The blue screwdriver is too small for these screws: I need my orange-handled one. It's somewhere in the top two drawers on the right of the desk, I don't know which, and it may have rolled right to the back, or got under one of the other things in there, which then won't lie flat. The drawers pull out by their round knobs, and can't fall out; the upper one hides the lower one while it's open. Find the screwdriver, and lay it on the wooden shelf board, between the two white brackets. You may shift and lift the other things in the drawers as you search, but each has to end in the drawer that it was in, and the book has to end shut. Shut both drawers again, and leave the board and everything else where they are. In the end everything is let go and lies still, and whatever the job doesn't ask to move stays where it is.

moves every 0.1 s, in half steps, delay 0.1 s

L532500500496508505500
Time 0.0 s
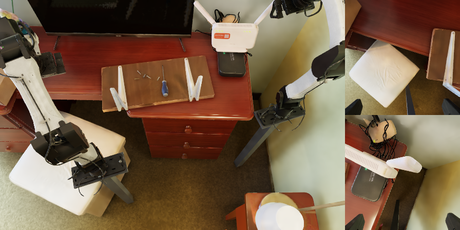C563 R612665444486588545595498531094 L400664374484588545596502530095

L561498502493516508500
L602500497490530516500
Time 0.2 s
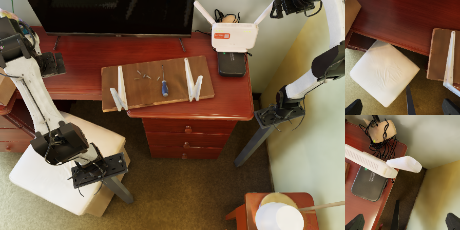C563 R612665444486588545595498531094 L402664375484588545596503527095

L623500485488534523500
L634510472485540531495
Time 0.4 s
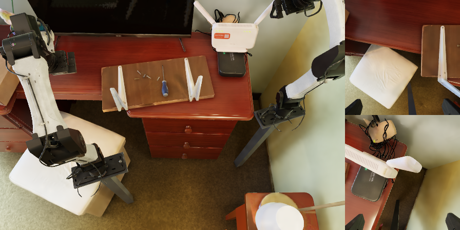C563 R612665444486588545595498531094 L413664377487588545599507514095

L632516467485544537495
L621534463484548545494
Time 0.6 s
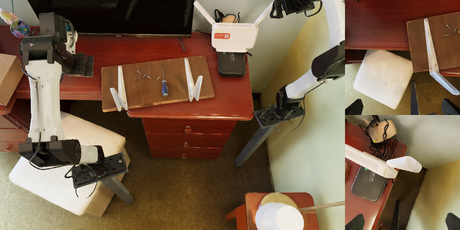C563 R612665444486588545595498531094 L427664376489588545599514497092

L614542465489552551500
L607552467494558555495
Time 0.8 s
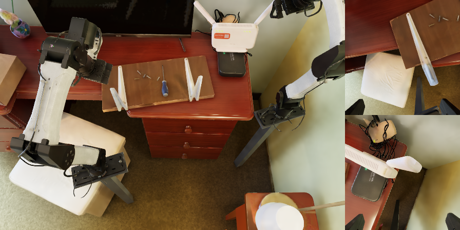C563 R612665444486588545595498531094 L441667374489589544594523477088

L603558472497564558500
L597570476501568559495
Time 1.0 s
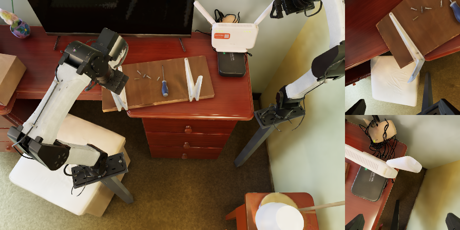C563 R612665444486588545595498531094 L452672370487589544584534457086

L600576479503572558500
L598582481506576557495
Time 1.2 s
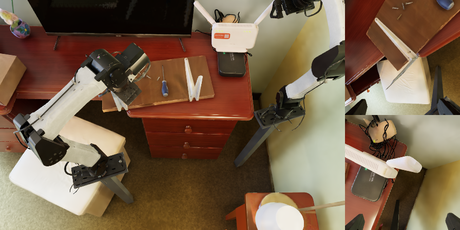C563 R612665444486588545595498531094 L462679366484588545567543440083

L598586479506580555500
L594596477505584554500
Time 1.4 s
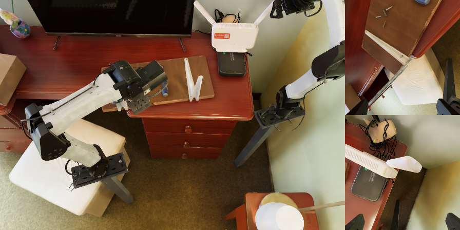C563 R612665444486588545595498531094 L471687363483586548546550427080

L593602475503586554500
L589610476503588554495
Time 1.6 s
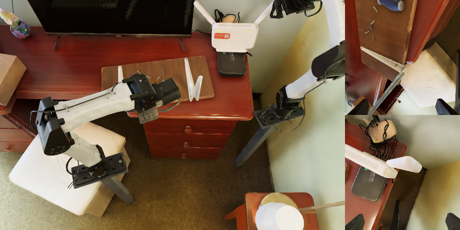C563 R612665444486588545595498531094 L479696360483584551521554418079

L585616474501590553495
L582622477501592551494
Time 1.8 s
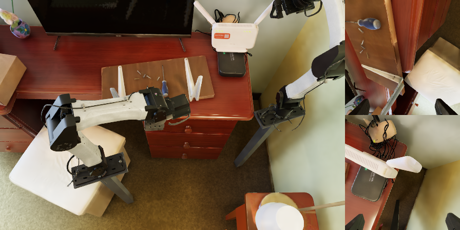C563 R612665444486588545595498531094 L487706356484583554494554416076

L581626479500594551500
L582630488498594548500
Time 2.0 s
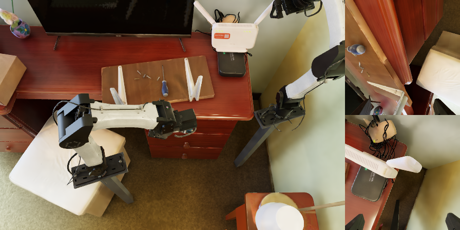C563 R612665444486588545595498531094 L492717353486582556468549419073

L585632493499596546500
L589632505500596542495
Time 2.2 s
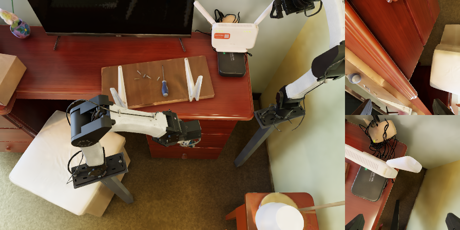C563 R612665444486588545595498531094 L498728351489582556444542428072

L595632512502596539495
L602622524503594533495
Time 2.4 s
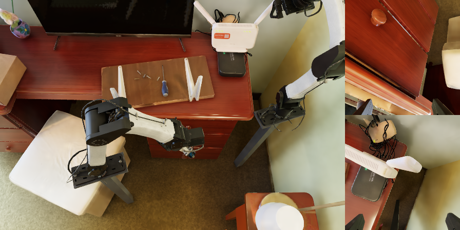C563 R612665444486588545595498531094 L504740351493582557425533443069

L605614532505590527500
L598592536505580521500
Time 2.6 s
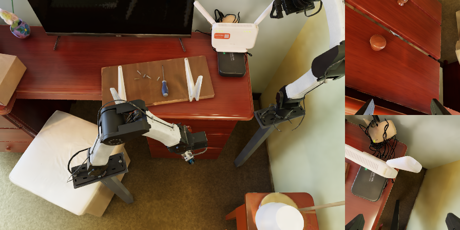C563 R612665444486588545595498531094 L510750352498581558411526461067

L595572539506570515500
L571536533504546506500
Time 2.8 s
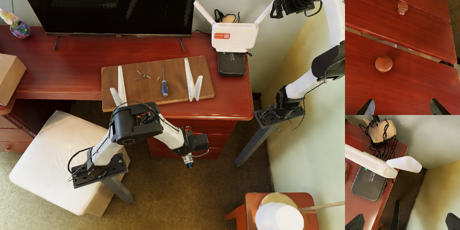C563 R612665444486588545595498531094 L516759354504581558404519479066

L550512521504528501500
L526500509502516501500
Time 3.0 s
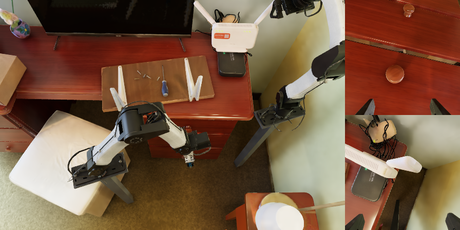C563 R612665444486588545595498531094 L521762356510581558402519490066

L511502504499508502500
L504506501499504504500
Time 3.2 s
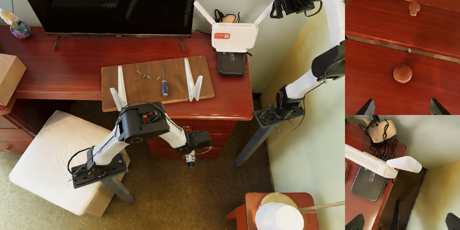C563 R612665444486588545595498531094 L523762357513580559402520494066

L499506502
L499506502
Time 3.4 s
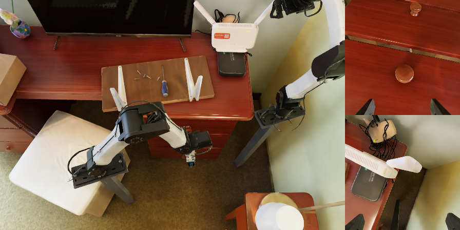C563 R612665444486588545595498531094 L524762357513580558402520495066

L496506501
L493506502
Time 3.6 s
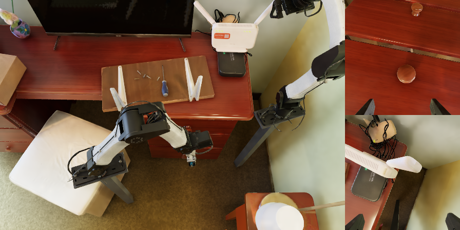C563 R612665444486588545595498531094 L524762357514580558402520496066

L491506501
L496502501
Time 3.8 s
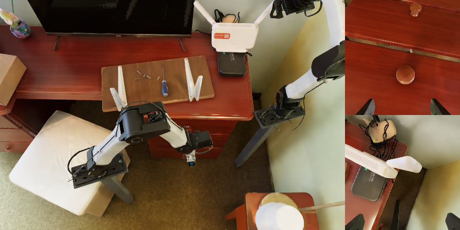C563 R612665444486588545595498531094 L524762357513580558402519496066

hold
hold
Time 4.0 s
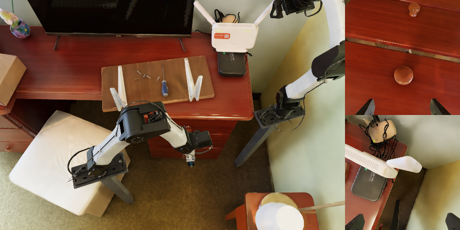C563 R612665444486588545595498531094 L523762357512581558402518495066

hold
L501512509
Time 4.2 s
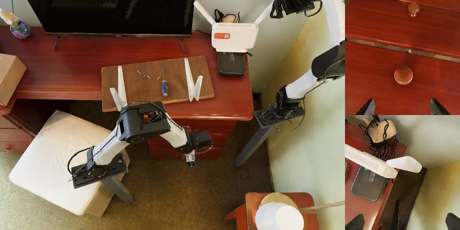C563 R612665444486588545595498531094 L523762357512581558402518495066

L502524520
L503540533
L507546542
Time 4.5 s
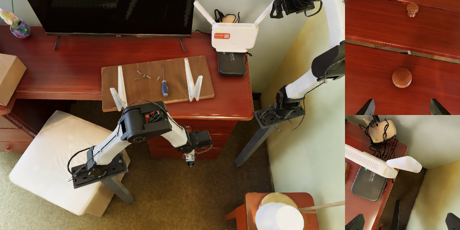C563 R612665444486588545595498531094 L523765359511581558402517495066

L515546543
L519542543502504494500
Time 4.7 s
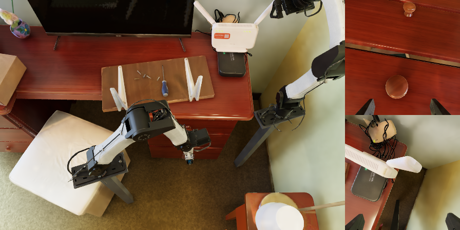C563 R612665444486588545595498531094 L522770362509581557401515494066

L522532533503504492500
L520526528503504492500
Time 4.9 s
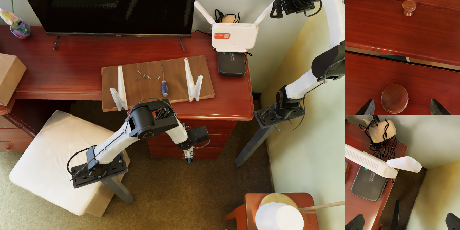C563 R612665444486588545595498531094 L522774365509582557401515494066

L518518521502504494500
L518514517502504494500
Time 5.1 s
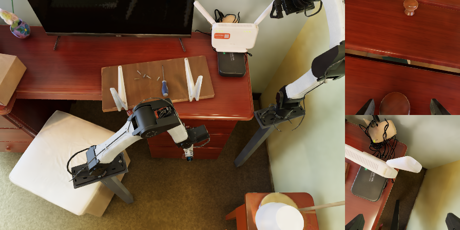C563 R612665444486588545595498531094 L522776367510581557401516494066

L515506512502504494500
L511502506
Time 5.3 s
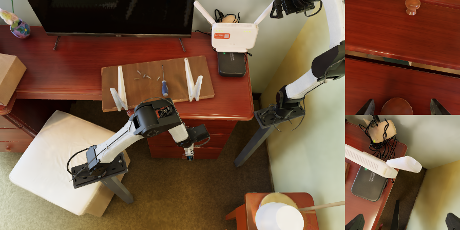C563 R612665444486588545595498531094 L523777368510581557401516495066

L509498503
L506498502
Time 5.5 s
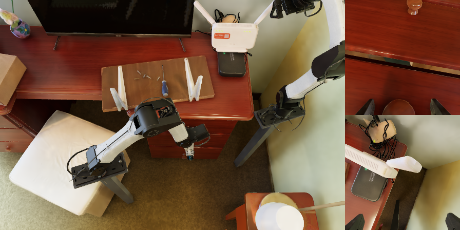C563 R612665444486588545595498531094 L524778369511581557402517495066

L504498501501500498460
L504500501501500498460
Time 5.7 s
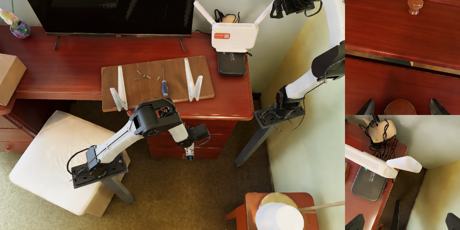C563 R612665444486588545595498531094 L524777369512581558402517496058

L502500501501500498460
L497500501502500501466
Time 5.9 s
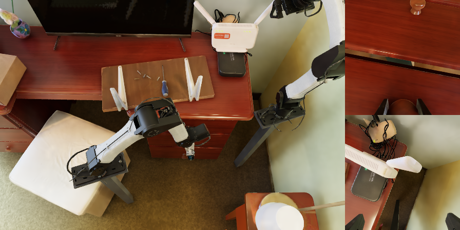C563 R612665444486588545595498531094 L525777369513581557402518496034

L497500501502498501466
L497500501502498501466
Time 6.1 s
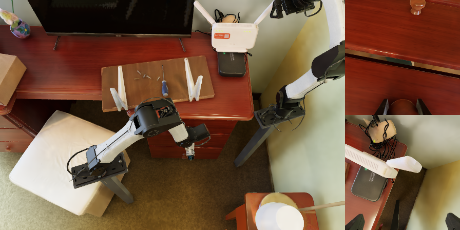C563 R612665444486588545595498531094 L525777369513581557402518496034

R486506472501486498500 L498500493
R475510445501470496500 L498500482
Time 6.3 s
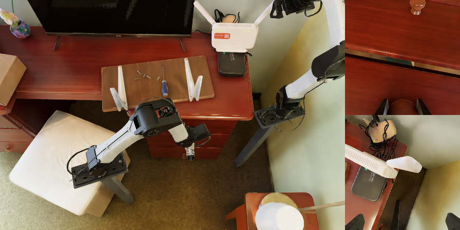C563 R612665443486588545595498532094 L525777369513581557402518496034

R454520406502450494500 L497500461
R436520379506432496500 L494500443
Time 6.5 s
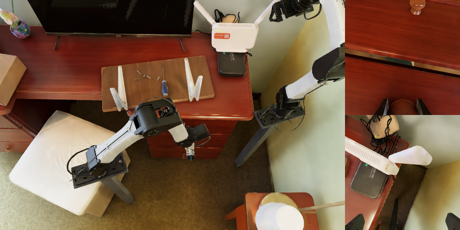C563 R610667440485589544593497537094 L525777369513581557402518496034

R420532363504416495500 L491502410
R415544359500408494500 L491502385
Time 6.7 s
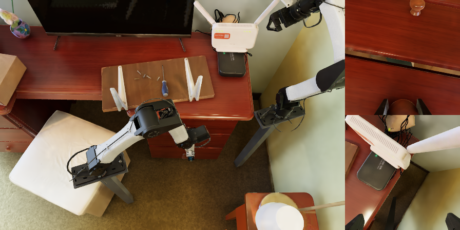C563 R605669430479588543585495553094 L525777367512580559402518496034

R411556364499402491500 L492500364496498499490
R410564368498400489500 L490500351492500499490
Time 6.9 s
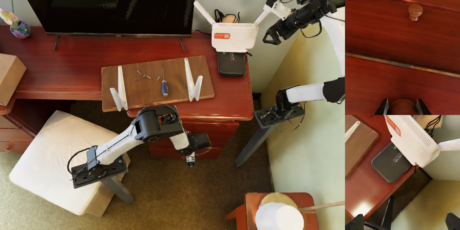C563 R597672420471588538569492572094 L524777360512578562402518496034

R411564370498400487500 L491502342490500499490
R414560375503400486500 L491502341488500498490
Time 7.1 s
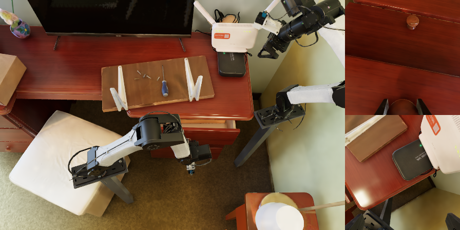C563 R590678408464590527545492589094 L524777350512577563402518496034

R418554381508404488500 L490502340487500500490
R421550384511408487500 L489502342487500500490
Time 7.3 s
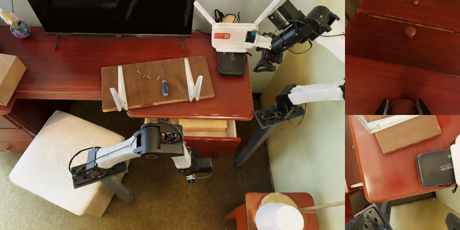C563 R582683396462591514516491598094 L524777340512577563402518496034

R422542382514412490500 L490502344487500500490
R423538380516414491500 L490502344489500501490
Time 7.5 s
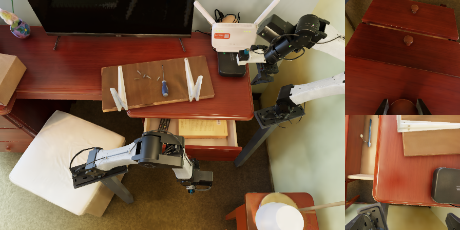C563 R576687385461592506487489599094 L523777329512578562402519496034

R427538375518418489500 L491500347489500501490
R430534372520422492500 L492500345489498501490
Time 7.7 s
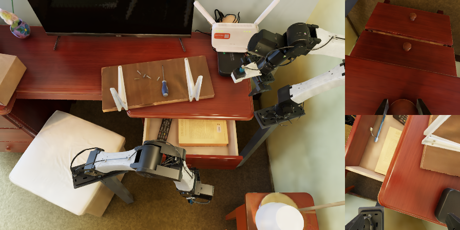C563 R570690374464593499462487591094 L523777319512578562402519496034

R433528369521424495500 L491500349489498501490
R434518367521424501500 L492500351489500501490
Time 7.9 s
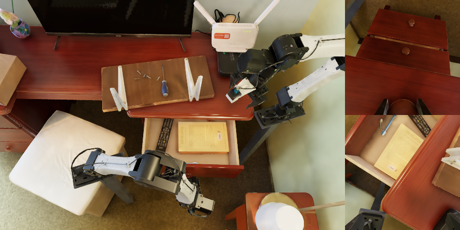C563 R565695363471595495441486579094 L522777309512578562402519496034

R429510363520424503500 L492500364489500501490
R429512361520424503500 L494500377489500501490
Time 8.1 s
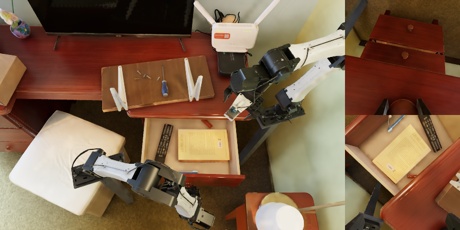C563 R560698351474596494425484564094 L522777299512578562402519496034

R427520369518426502500 L494502394489500501490
R428526376519428500500 L496502408489500501490
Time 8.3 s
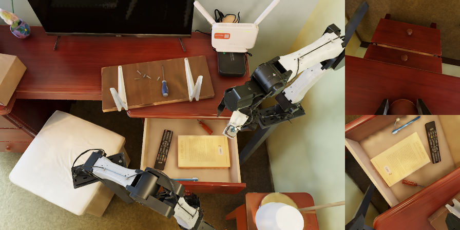C563 R554700339476597493413482546094 L522777292512578562402519496034

R435526399517436500500 L496502425489500501490
R443524415515442499500 L497502434489500501490
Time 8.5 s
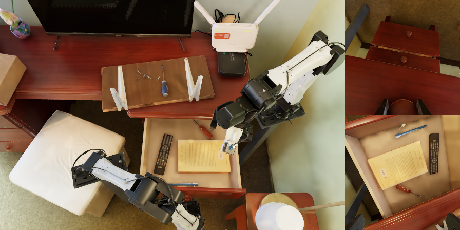C563 R548703329478597493406481529094 L522777287512578562402519496034

R468514453511460499500 L499502447490500499490
R488502479506476500500 L500502458490500499490
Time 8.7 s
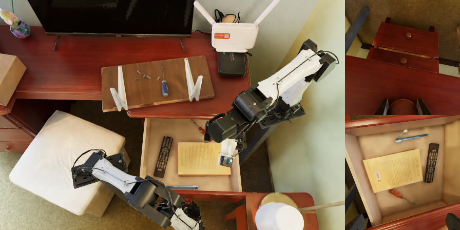C563 R543705322479598493403481516094 L521777284512578562402519496034

R503496497504488499500 L501502466490500499490
R504494499504492499500 L500502468490500499490
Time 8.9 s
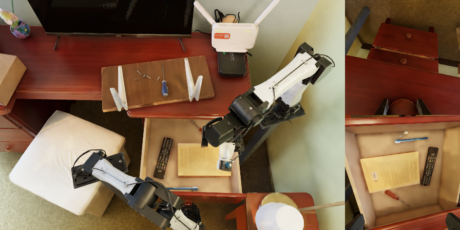C563 R542706321479598493403480511094 L521777283512578562402519496034

R506494500 L500502468490500499490
R506494500 L500502468490500499490
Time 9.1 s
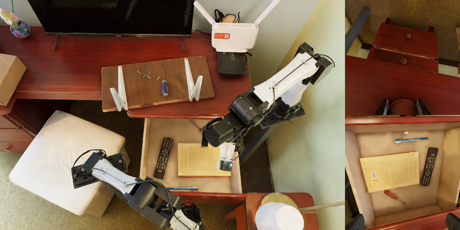C563 R542706321479598493403480510094 L521777283512578562402519496034

R506494500 L502502471490500499490
R504496501 L501502473490500499490
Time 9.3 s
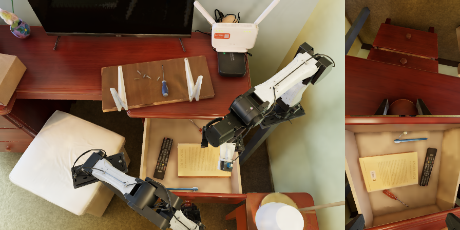C563 R542706321478597493403479508094 L521777282512578561402519496034

R506500502 L501502479492500499490
R504502501 L502502488494500500490
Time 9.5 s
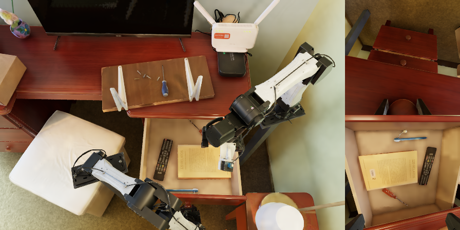C563 R542705320478597493403479508094 L521777281512579560402518496034

R504504501 L500502494
hold
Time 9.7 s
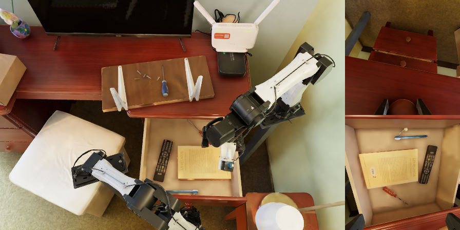C563 R542705321479598494402479507094 L521777280512580559402518496034

hold
hold
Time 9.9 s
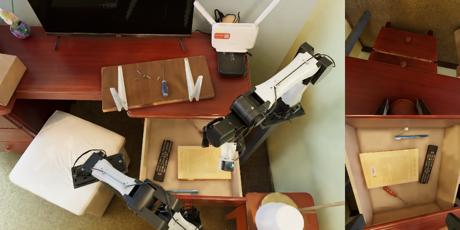C563 R542705321479598494402479507094 L521777280512580559402518496034

R499526515503518499494
R501550528507536498494
R505586548511558498488
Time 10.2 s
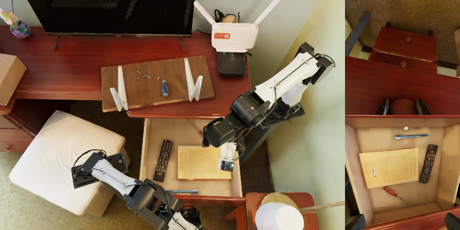C563 R543706321479598495403480510091 L521777280512580559402518496034

R503606560515576501491
R496620566518590504486
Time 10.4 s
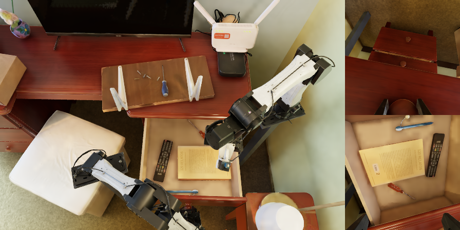C563 R545713325482598502404482521083 L521777280512580559402518496034

R491626569518600508490
R488628572520606511485
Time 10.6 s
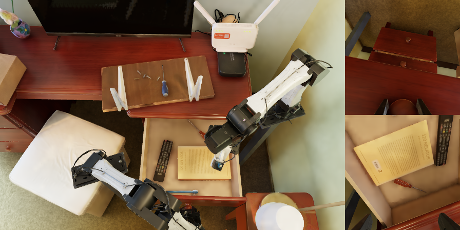C563 R546723329485598511409482538074 L521777280512580559402518496034

R488628578521610513490
R488626583522612516485
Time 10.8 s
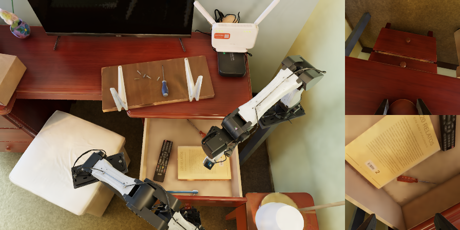C563 R546733334489597521421479557065 L521777279512580559402518496034

R493626587524612517490
R497620588522606516486
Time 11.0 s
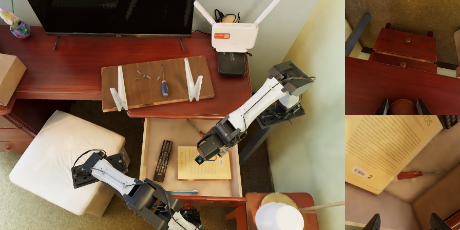C563 R546744340494595529438473574056 L521777279512580558402518496034

R499614589522602516491
R502596581520590515490
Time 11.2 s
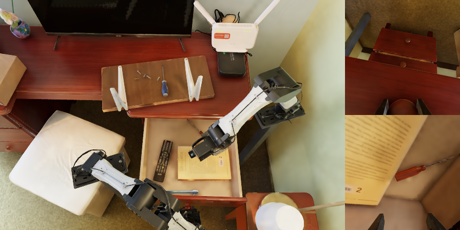C563 R546754346501593536458468585047 L521777279512580558402518496034

R502582573519578513494
R497546546513552513500
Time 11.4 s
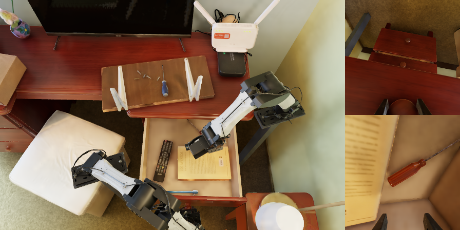C563 R547762352509591540478463590042 L521777279512580558402518496034

R491520526508532513500
R491500514505516510500
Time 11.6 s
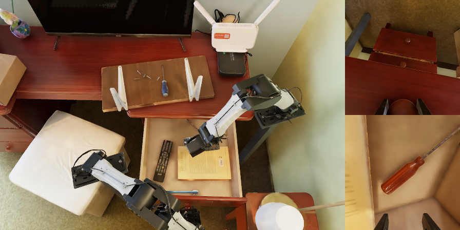C563 R548766355513590541490460591040 L521777279512580558402518496034

R494498513504510508500
R496498511504506506500
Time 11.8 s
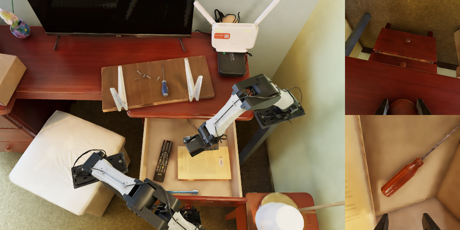C563 R547767356512591541493460591040 L521777279512580558402518496034

R496496511505506504500
R498496512504504501500
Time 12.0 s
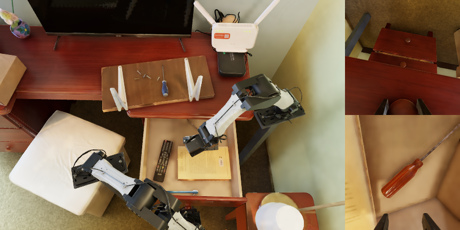C563 R547767356511591541495459591040 L521777279512580558402518496034

R501498511
R502498507
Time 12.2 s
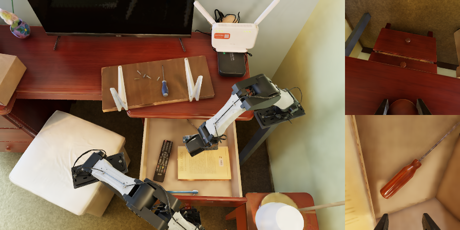C563 R547767356511590542496459591040 L521777279512580558402518496034

R503498503
hold
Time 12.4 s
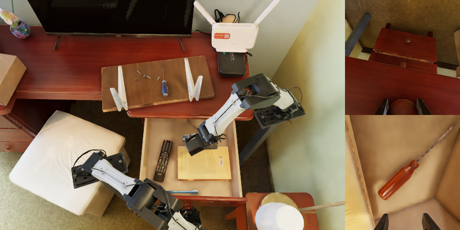C563 R546766357511590542497458591040 L521777279512580558402518496034

hold
hold
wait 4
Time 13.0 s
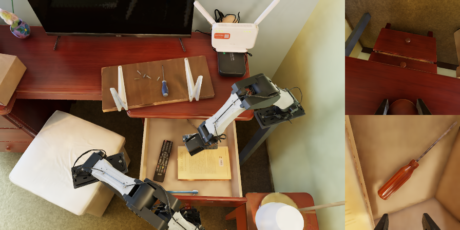C563 R547766357512590542497458591040 L521777279512580558402518496034

hold
hold
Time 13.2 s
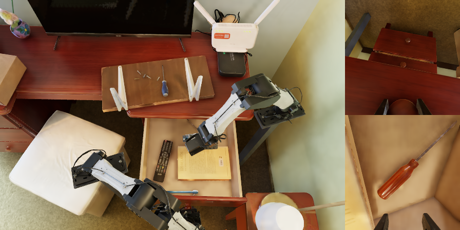C563 R547766357512590542497458591040 L521777279512580558402518496034

hold
R499512504499508504500
R497526509497514508500
R495542513496526511500
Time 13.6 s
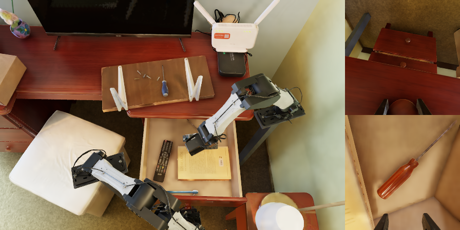C563 R547766357512590542497458591040 L521777279512580558402518496034

R496558518492536516500
R499566516488544517500
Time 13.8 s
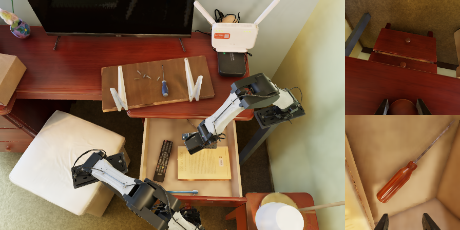C563 R546768358511590541503458591040 L521777279512580558402518496034

R500566513483548519500
R494556504478550520500
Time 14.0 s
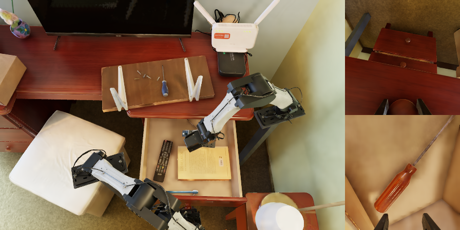C563 R547772361513591539514460590040 L521777279512580558402518496034

R492550497476550521500
R493546496476550519500
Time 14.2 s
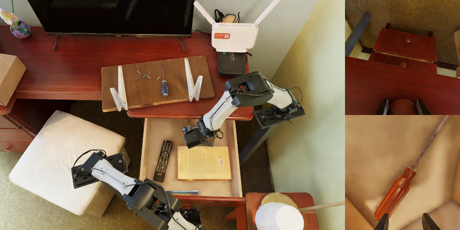C563 R547775362513593534526464590040 L521777279512580558402518496034

R496546494479548518500
R496546494482544515500
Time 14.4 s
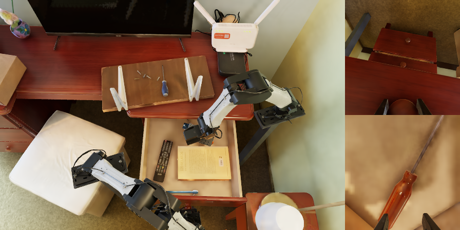C563 R546777363512595528538470587040 L521777279512580558402518496034

R498548495485540512500
R498544495488534511500
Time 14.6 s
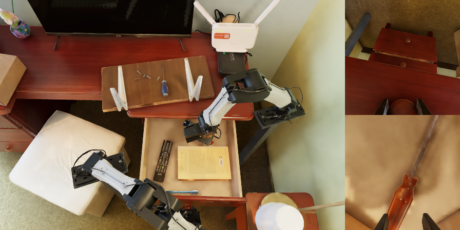C563 R546779363512596524548474584040 L521777279512580558402518496034

R499540496490530509500
R499530496492520506500
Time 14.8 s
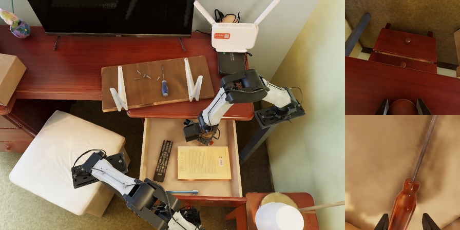C563 R546782363512597521555476580040 L521777279512580558402518496034

R499524496494514504500
R501520496495508502500
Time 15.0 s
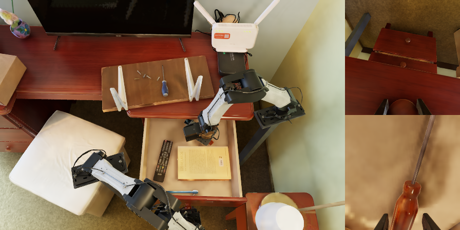C563 R546783363511597520558477578040 L521777279512580558402518496034

R501516498495506502500
R503516499496504501460
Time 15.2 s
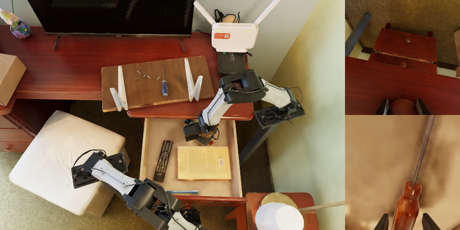C563 R546783363511598519560478577040 L521777279512580558402518496034

R503516499496504501460
R504514499497504501477
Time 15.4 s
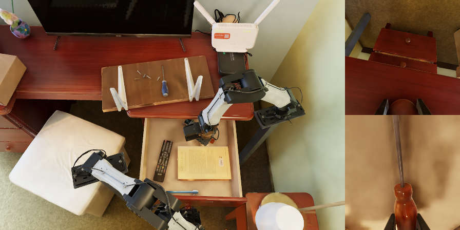C563 R546783363511598519560479577023 L521777279512580558402518496034

R503512499497502501476
R503512499497502501476
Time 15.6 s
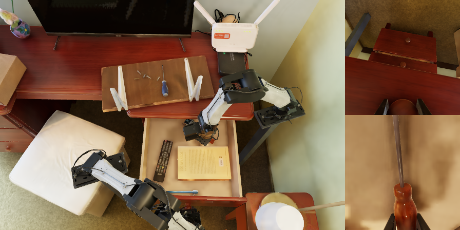C563 R546783363511598518561479577024 L521777279512580558402518496034

R505504498499494497490
R506494496501486496490
R504484493504472493490
R503472491508460490490
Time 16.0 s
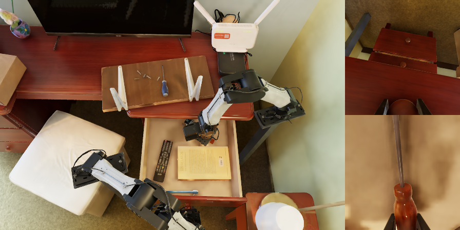C563 R546783363511598518560479577024 L521777279512580558402518496034

R503462491513448486490
R502454488519438481490
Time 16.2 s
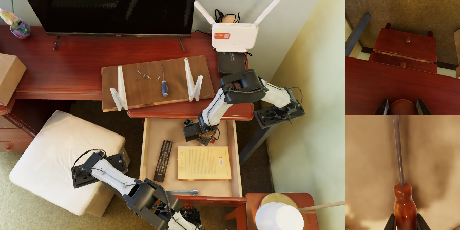C563 R546783362512597520554477581024 L521777279512580558402518496034

R496440488524434481490
R492430491526434479490
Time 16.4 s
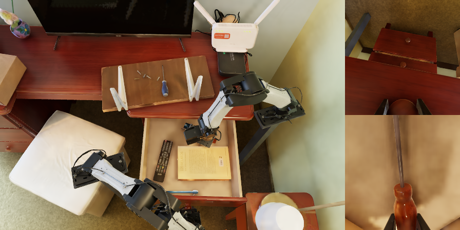C563 R547782361513596524541473587024 L521777279512580558402518496034

R495414490524438479490
R496400486522440480490
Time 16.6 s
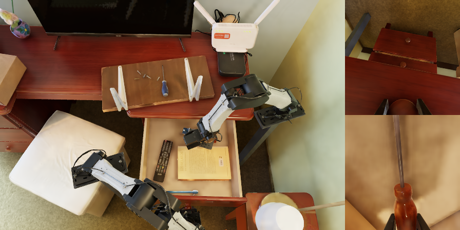C563 R547779359513594530527467591024 L521777279512580558402518496034

R494382475514448484490
R491366465508456488490
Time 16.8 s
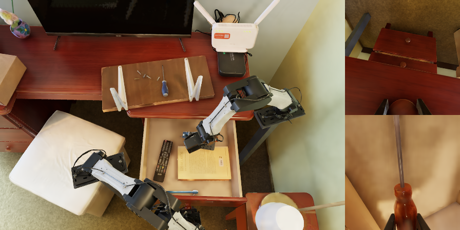C563 R547775358514592536513463592024 L521777279512580558402518496034

R490368461503466491490
R496378463501474492490
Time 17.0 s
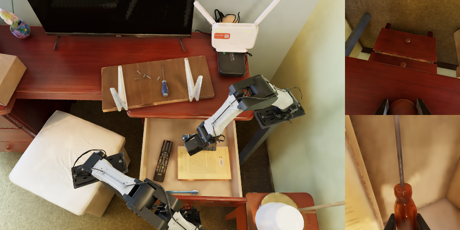C563 R546768354513592537504462593024 L521777279512580558402518496034

R503410480503482492490
R508438490503488492490
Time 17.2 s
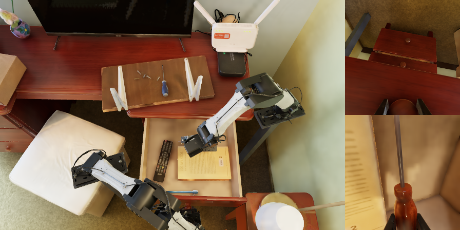C563 R545761351511592537499463593024 L521777279512580558402518496034

R508456496502492494490
R504460495501492498490
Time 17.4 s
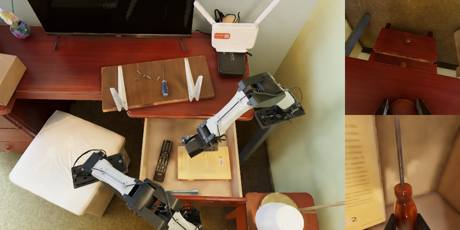C563 R546759351513592538497462593024 L521777279512580558402518496034

R498462493500492500490
R496462492500492500490
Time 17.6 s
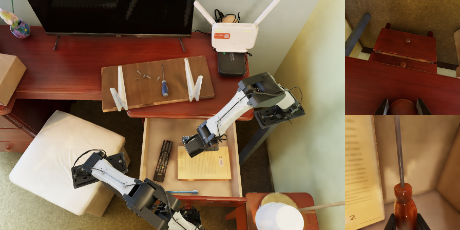C563 R546759352514591538496462592023 L521777279512580558402518496034

R494466492499494502490
R494474494
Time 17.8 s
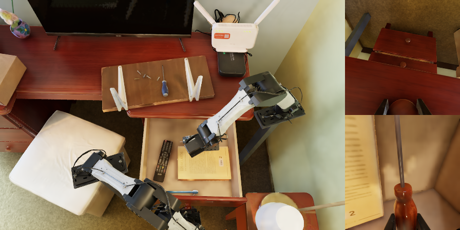C563 R546757351514591538495462592023 L521777279512580558402518496034

R497488497
hold
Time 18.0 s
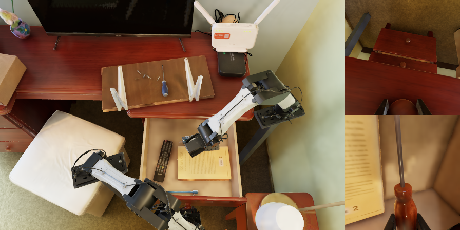C563 R546755350512592538494463593023 L521777279512580558402518496034

hold
hold
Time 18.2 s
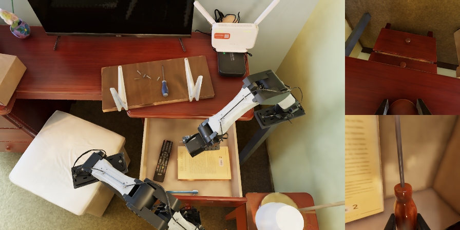C563 R546754350512592538494463593023 L521777279512580558402518496034

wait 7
R478484497501508503490
R455466491500516506490
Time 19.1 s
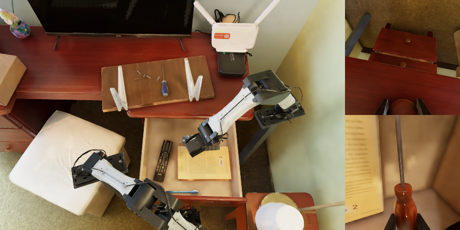C563 R545754350512592538494462592023 L521777279512580558402518496034

R427442492497528509490
R421434502497536509490
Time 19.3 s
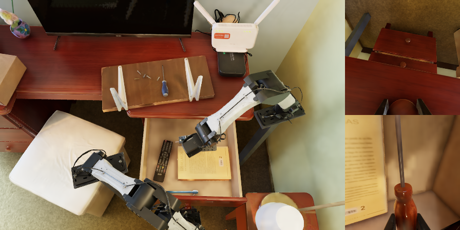C563 R539750347508593536498464593023 L521777279512580558402518496034

R421428521495546509490 L501500515
R420426536490552509490 L502502530
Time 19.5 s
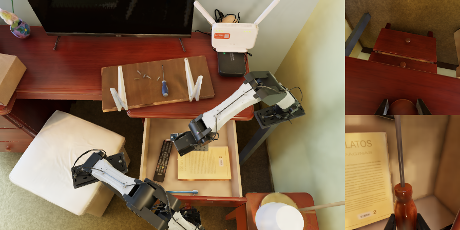C563 R529743346503594533507466594023 L521777279512580558402518496034

R422426549487556514490 L503502554
R424428556483556518490 L504502580
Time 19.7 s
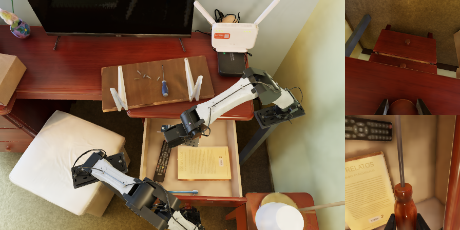C563 R520735348500595530521470593023 L521777279513582556402518496034

R428434568480558521490 L505502614509500499490
R427438576478558522490 L506502644515498499490
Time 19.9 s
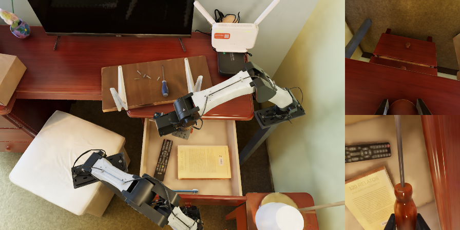C563 R512727353496596526535477591023 L521777282513584552402518495034

R431444590476558526490 L507500670519498500490
R434446600476558528490 L509500683519498500490
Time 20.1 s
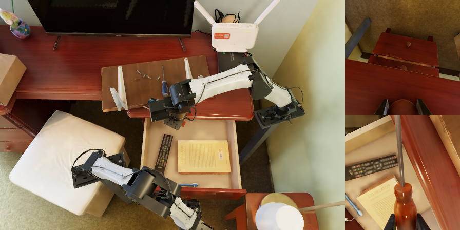C563 R504720359490597522549485586023 L522777289513585551402518495034

R445454612476558528490 L508500691519498500490
R447458617475560529490 L510500694522500499490
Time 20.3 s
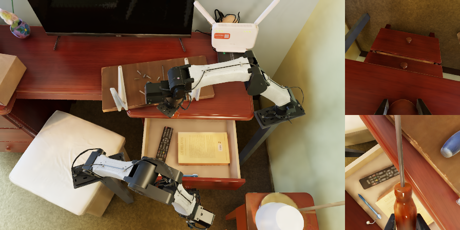C563 R499713368485597519562494578023 L522777300513585551402518495034

R463476625473562524490 L510498694522500499490
R477490629471566522490 L509498689522500499490
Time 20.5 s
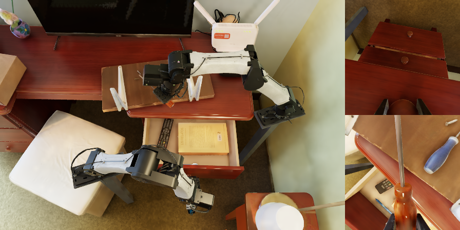C563 R495708378479596518573503568023 L523777313513585551402518495034

R501518625471568511490 L506498684521500501490
R521538617469568504490 L506498680519500500490
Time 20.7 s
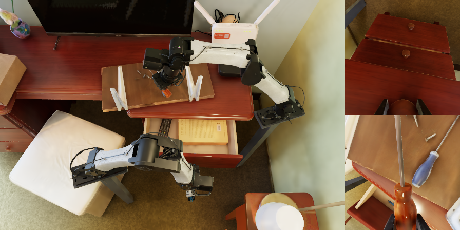C563 R495706390478596516583510554023 L523777326512585552402518494034

R543560591467564493490 L504496666519502500490
R561578570465562484490 L504496656517502500490
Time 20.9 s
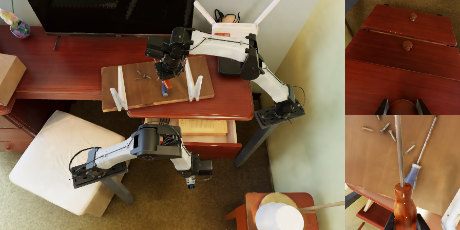C563 R498709400481597514592512538023 L524777338512584553402518494034

R562574540470552481490 L503498634516502501490
R561566521473544480490 L502496617516500501490
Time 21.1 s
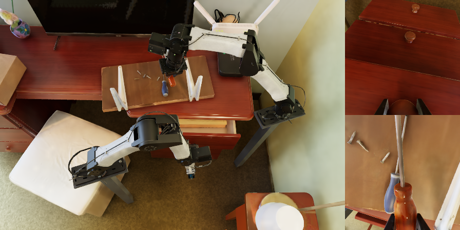C563 R504715406489599510597508523023 L524777349513584553402518494034

R534540505482528492490 L502496600516500503490
R515520499488518498490 L499496589516500503490
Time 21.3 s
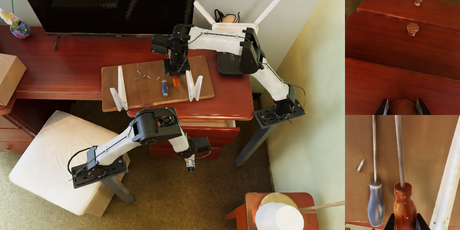C563 R509720408496600506599503513023 L524777356513584553402519495034

R503506499490512503490 L500496580516500503490
R495496502494508506490 L500496574516500503490
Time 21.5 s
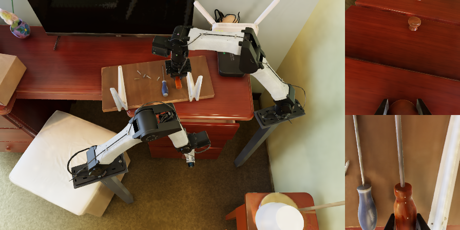C563 R510722407498600504599501510023 L524777361514584553402519495034

R495496502496506507490 L499496570515498505490
R496496505496506505490 L499498565515498505490
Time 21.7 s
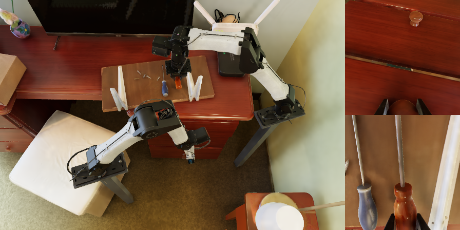C563 R510722407498600503600502509023 L525777364514584553402520495034

R496496505496506505490 L499496559515498505490
R496494505499504504490 L498496554515498505490
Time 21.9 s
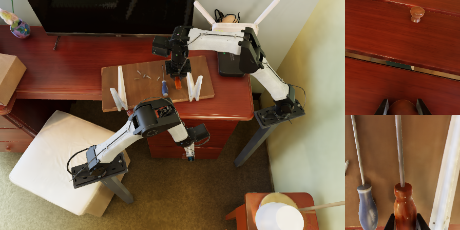C563 R510722407498600502600502508023 L525778367514584553402520495034

R497494503 L498496544515498505490
R498494499 L497498535513498505490
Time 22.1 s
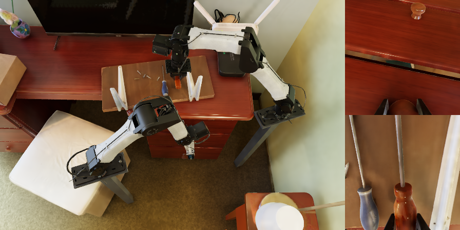C563 R510722408497600501600503507023 L525778369514584553402520495034

R498494499 L497496535515498505490
R501494498 L497496535515498505490
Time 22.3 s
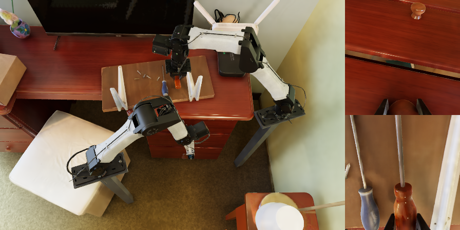C563 R510722408497600501600503506023 L525778369514584553402520495034

R501494498 L497496535515498505490
R501494498 L497496535515498505490
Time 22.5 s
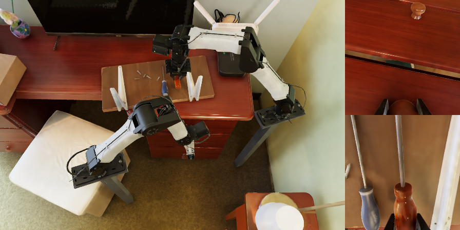C563 R510722408496600501600504506023 L525778369514584553402520495034

L497496535515498505490
L497496535515498505490
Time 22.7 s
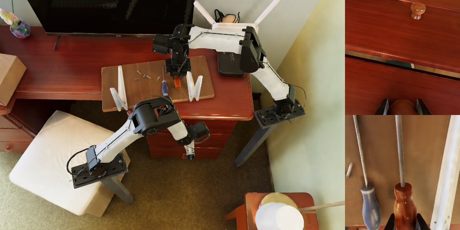C563 R510721408496600501600504506023 L525778369514584553402520495034

L497496535515498505490
L497496535515498505490
L497496535515498505490
L497496535515498505490
L497498535515498505490
R503512499 L497498527511498504490
R503520499 L498498518508500503490
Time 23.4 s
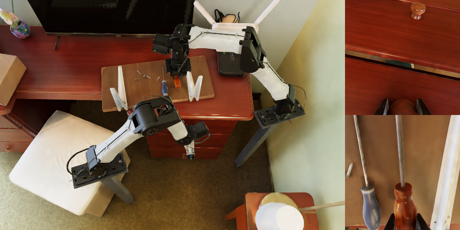C563 R510721408496600501600504506023 L525778369514584553402520495034

R503530499500502500490 L499500510504500501490
R498534499 L499500502500500500490
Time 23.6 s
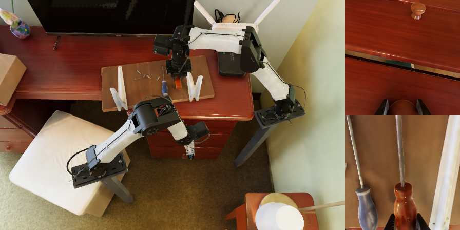C563 R511723408498600501600502506023 L525778369514584553402520495034

R494532500 L499500502500500500530
R491528501502502507490 L499500502500500500530
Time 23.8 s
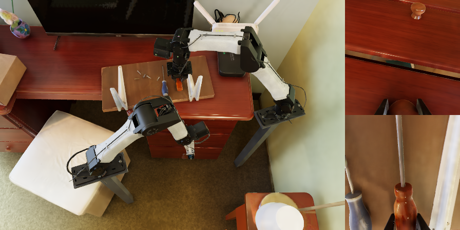C563 R512726407499600500600501506023 L525778369514584553402520495035

R488522504502502507490 L499500504502500501527
R488518504502502507490 L487496514510496508500
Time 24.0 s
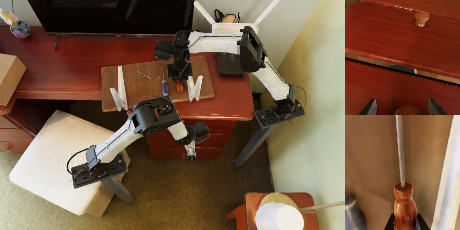C563 R512729407499600501600501506023 L527778367519586548403523496062

R486514504502502507490 L479494518511494510500
R491514501 L480494516511494510500
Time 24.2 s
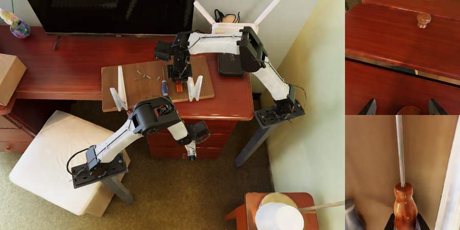C563 R512730407498600501600502506023 L527778367519586548403524496063

R491512501 L480494516511494510500
R491512501 L484496516510494508500
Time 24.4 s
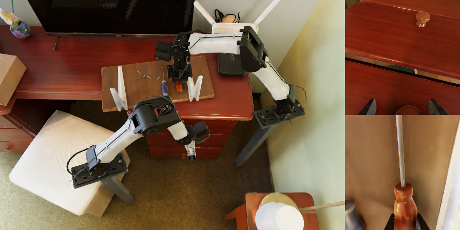C563 R512730407497600501600503505023 L527778367518585549403523496063

R490512503 L490496511507496504500
R493512502 L494498506505498504500
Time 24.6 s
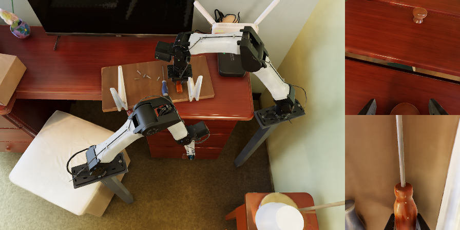C563 R512730407497600501600503505023 L525778368516584551402521496063

R493512502 L499498504
R496512501
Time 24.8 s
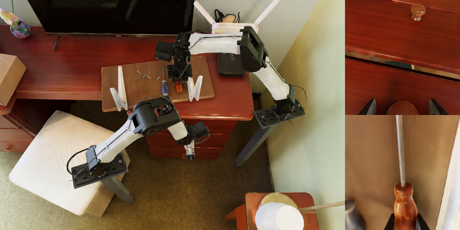C563 R512730407497600501600503505023 L525778368514584553402520495063

R496510501
R496510501 L504500499
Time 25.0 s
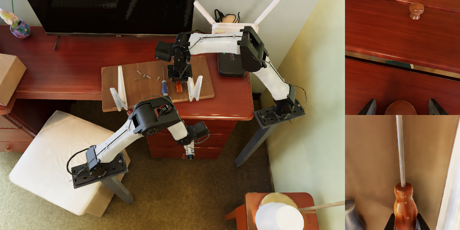C563 R512730407497600501600503505023 L524778369513584553402519495063

R496510501 L506498500
R496510501 L506498500
R496510501 L506498500
R496510501 L504498499
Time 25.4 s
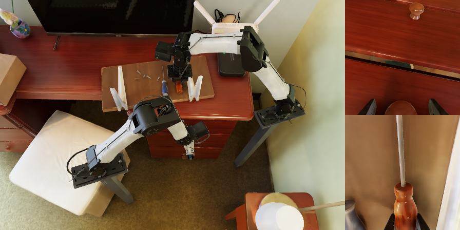C563 R512730407497600501600503505023 L524778369514584553402519495063

R496510501
R496510501
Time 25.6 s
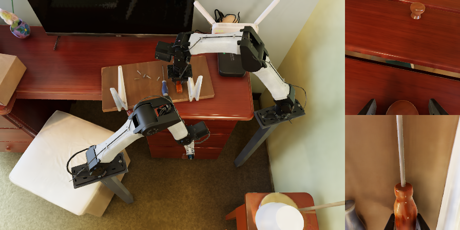C563 R512730407497600501600503505023 L525778369514584553402519495063

R496510501
R496508501500500500508 L501492492
R496508501 L499484485
R496508501500500500519 L495470473
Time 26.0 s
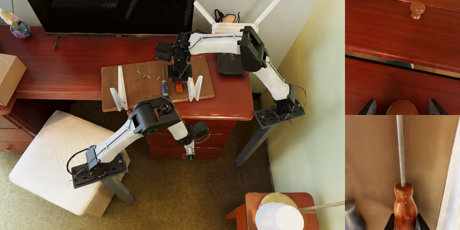C563 R512730407497600501600503504023 L525778369514584553402519495063

R496506501500500500518 L491458465
R502506501499498497511 L491438452
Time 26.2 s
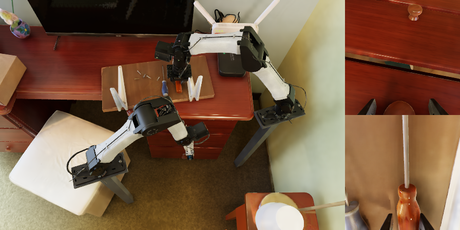C563 R510731408494600502600506504035 L523778367513584552402517496063

R512504496498498493500 L497424448500496494500
R512504496498498493500 L495422447503494492500
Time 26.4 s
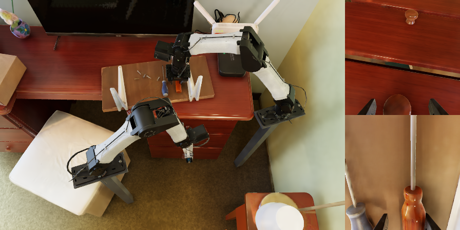C563 R509731408493600502600507504040 L523774363513585552401517497063

R512500496498498493500 L488428447502494494500
R511482498498498495500 L482440454501494498500
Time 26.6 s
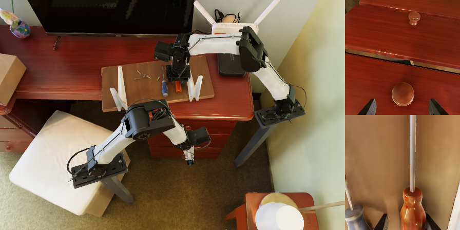C563 R509732408494600502600506504040 L524769358515584552402519498063

R510466497 L480448459501492498500
R502438501499498502500 L483462477503492499500
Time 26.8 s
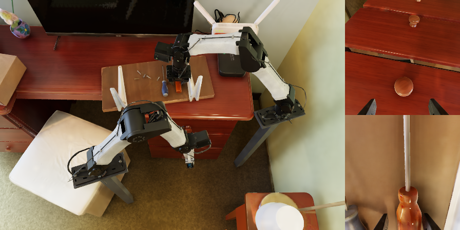C563 R510731408495600502600505504040 L524765354515584551402519498063

R499422502501498504500 L485474488503492499500
R501404504503498510500 L488482498503494499500
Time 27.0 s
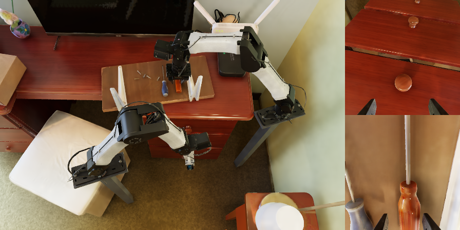C563 R510728408495600502600505504040 L523763352515584551402519497063

R503394503504498512500 L491484501503494499500
R505394504504498512500 L493482502503496497500
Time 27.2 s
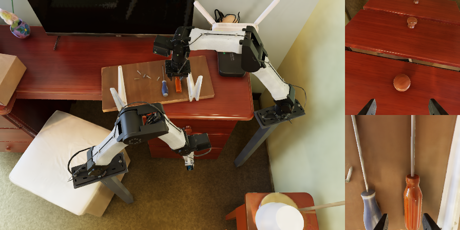C563 R509723408493600502600507504040 L523763352514585552402518497063

R502384505505498516500 L493482502503496497500
R503404503506498515500 L497482501
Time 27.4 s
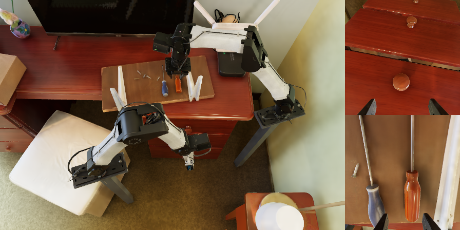C563 R508718408492600503600508504040 L522763352514584552402518496063

R508428501504498512500 L501486503
R508450501502498507500 L502494501
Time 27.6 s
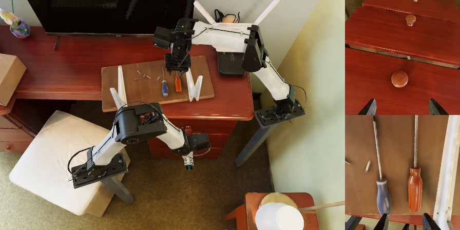C563 R508713408489599503599510504040 L522762352514584553402519495063

R506458500502498507500
R504460501502498507500
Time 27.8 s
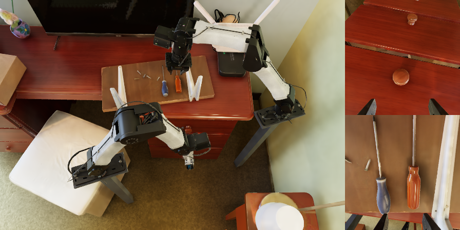C563 R509712408490599503599510505040 L522761352514584553402520495063

R501462503503498510500
R501464503503500510500
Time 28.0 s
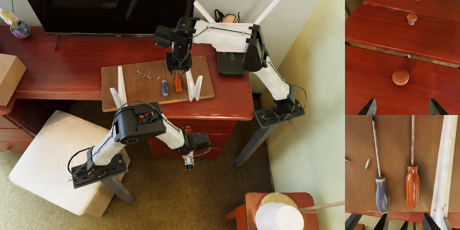C563 R509712408490599503599510505040 L522761352514584553402520495063

R499468502501500509500
R499484502
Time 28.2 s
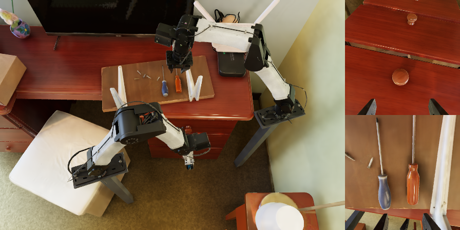C563 R509708408487599504599513505040 L522761352514584553402520495063

R499504502
R499512504
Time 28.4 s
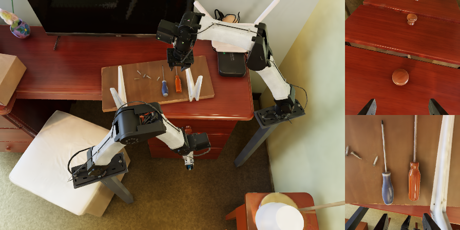C563 R509706408485599504599515505040 L522761352514584553402520495063

R499512504
R499510502
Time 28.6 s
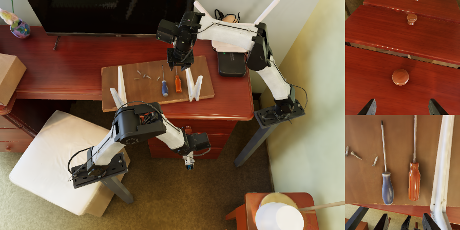C563 R509706408485599504599515505040 L522761352514584553402520495063

R498510499
R498510499
R498510499
R500510500
R500510500
R500510500
R500510500
R500510500
R501508498
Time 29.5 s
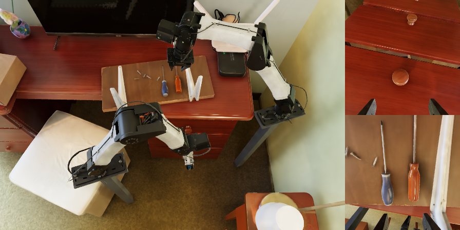C563 R509707409485599504599514505040 L522761352514584553402520495063

hold
hold
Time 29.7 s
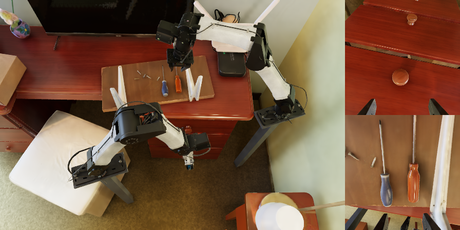C563 R509707409486599504599514505040 L522761352514584553402520495063

hold
hold
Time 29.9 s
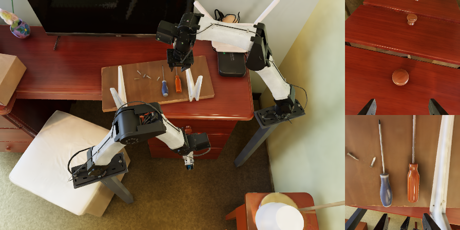C563 R509708408486599504599514505040 L522761352514584553402520495063

hold
hold
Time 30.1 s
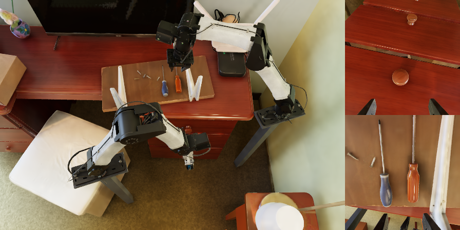C563 R509708408486599504599513505040 L522761352514584553402520495063

hold
hold
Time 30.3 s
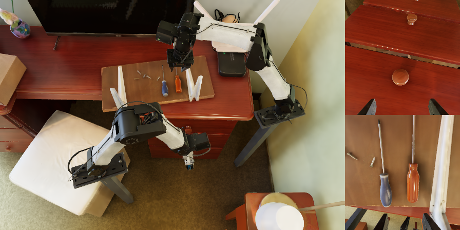C563 R509708408486599504599513505040 L522761352514584553402520495063

done
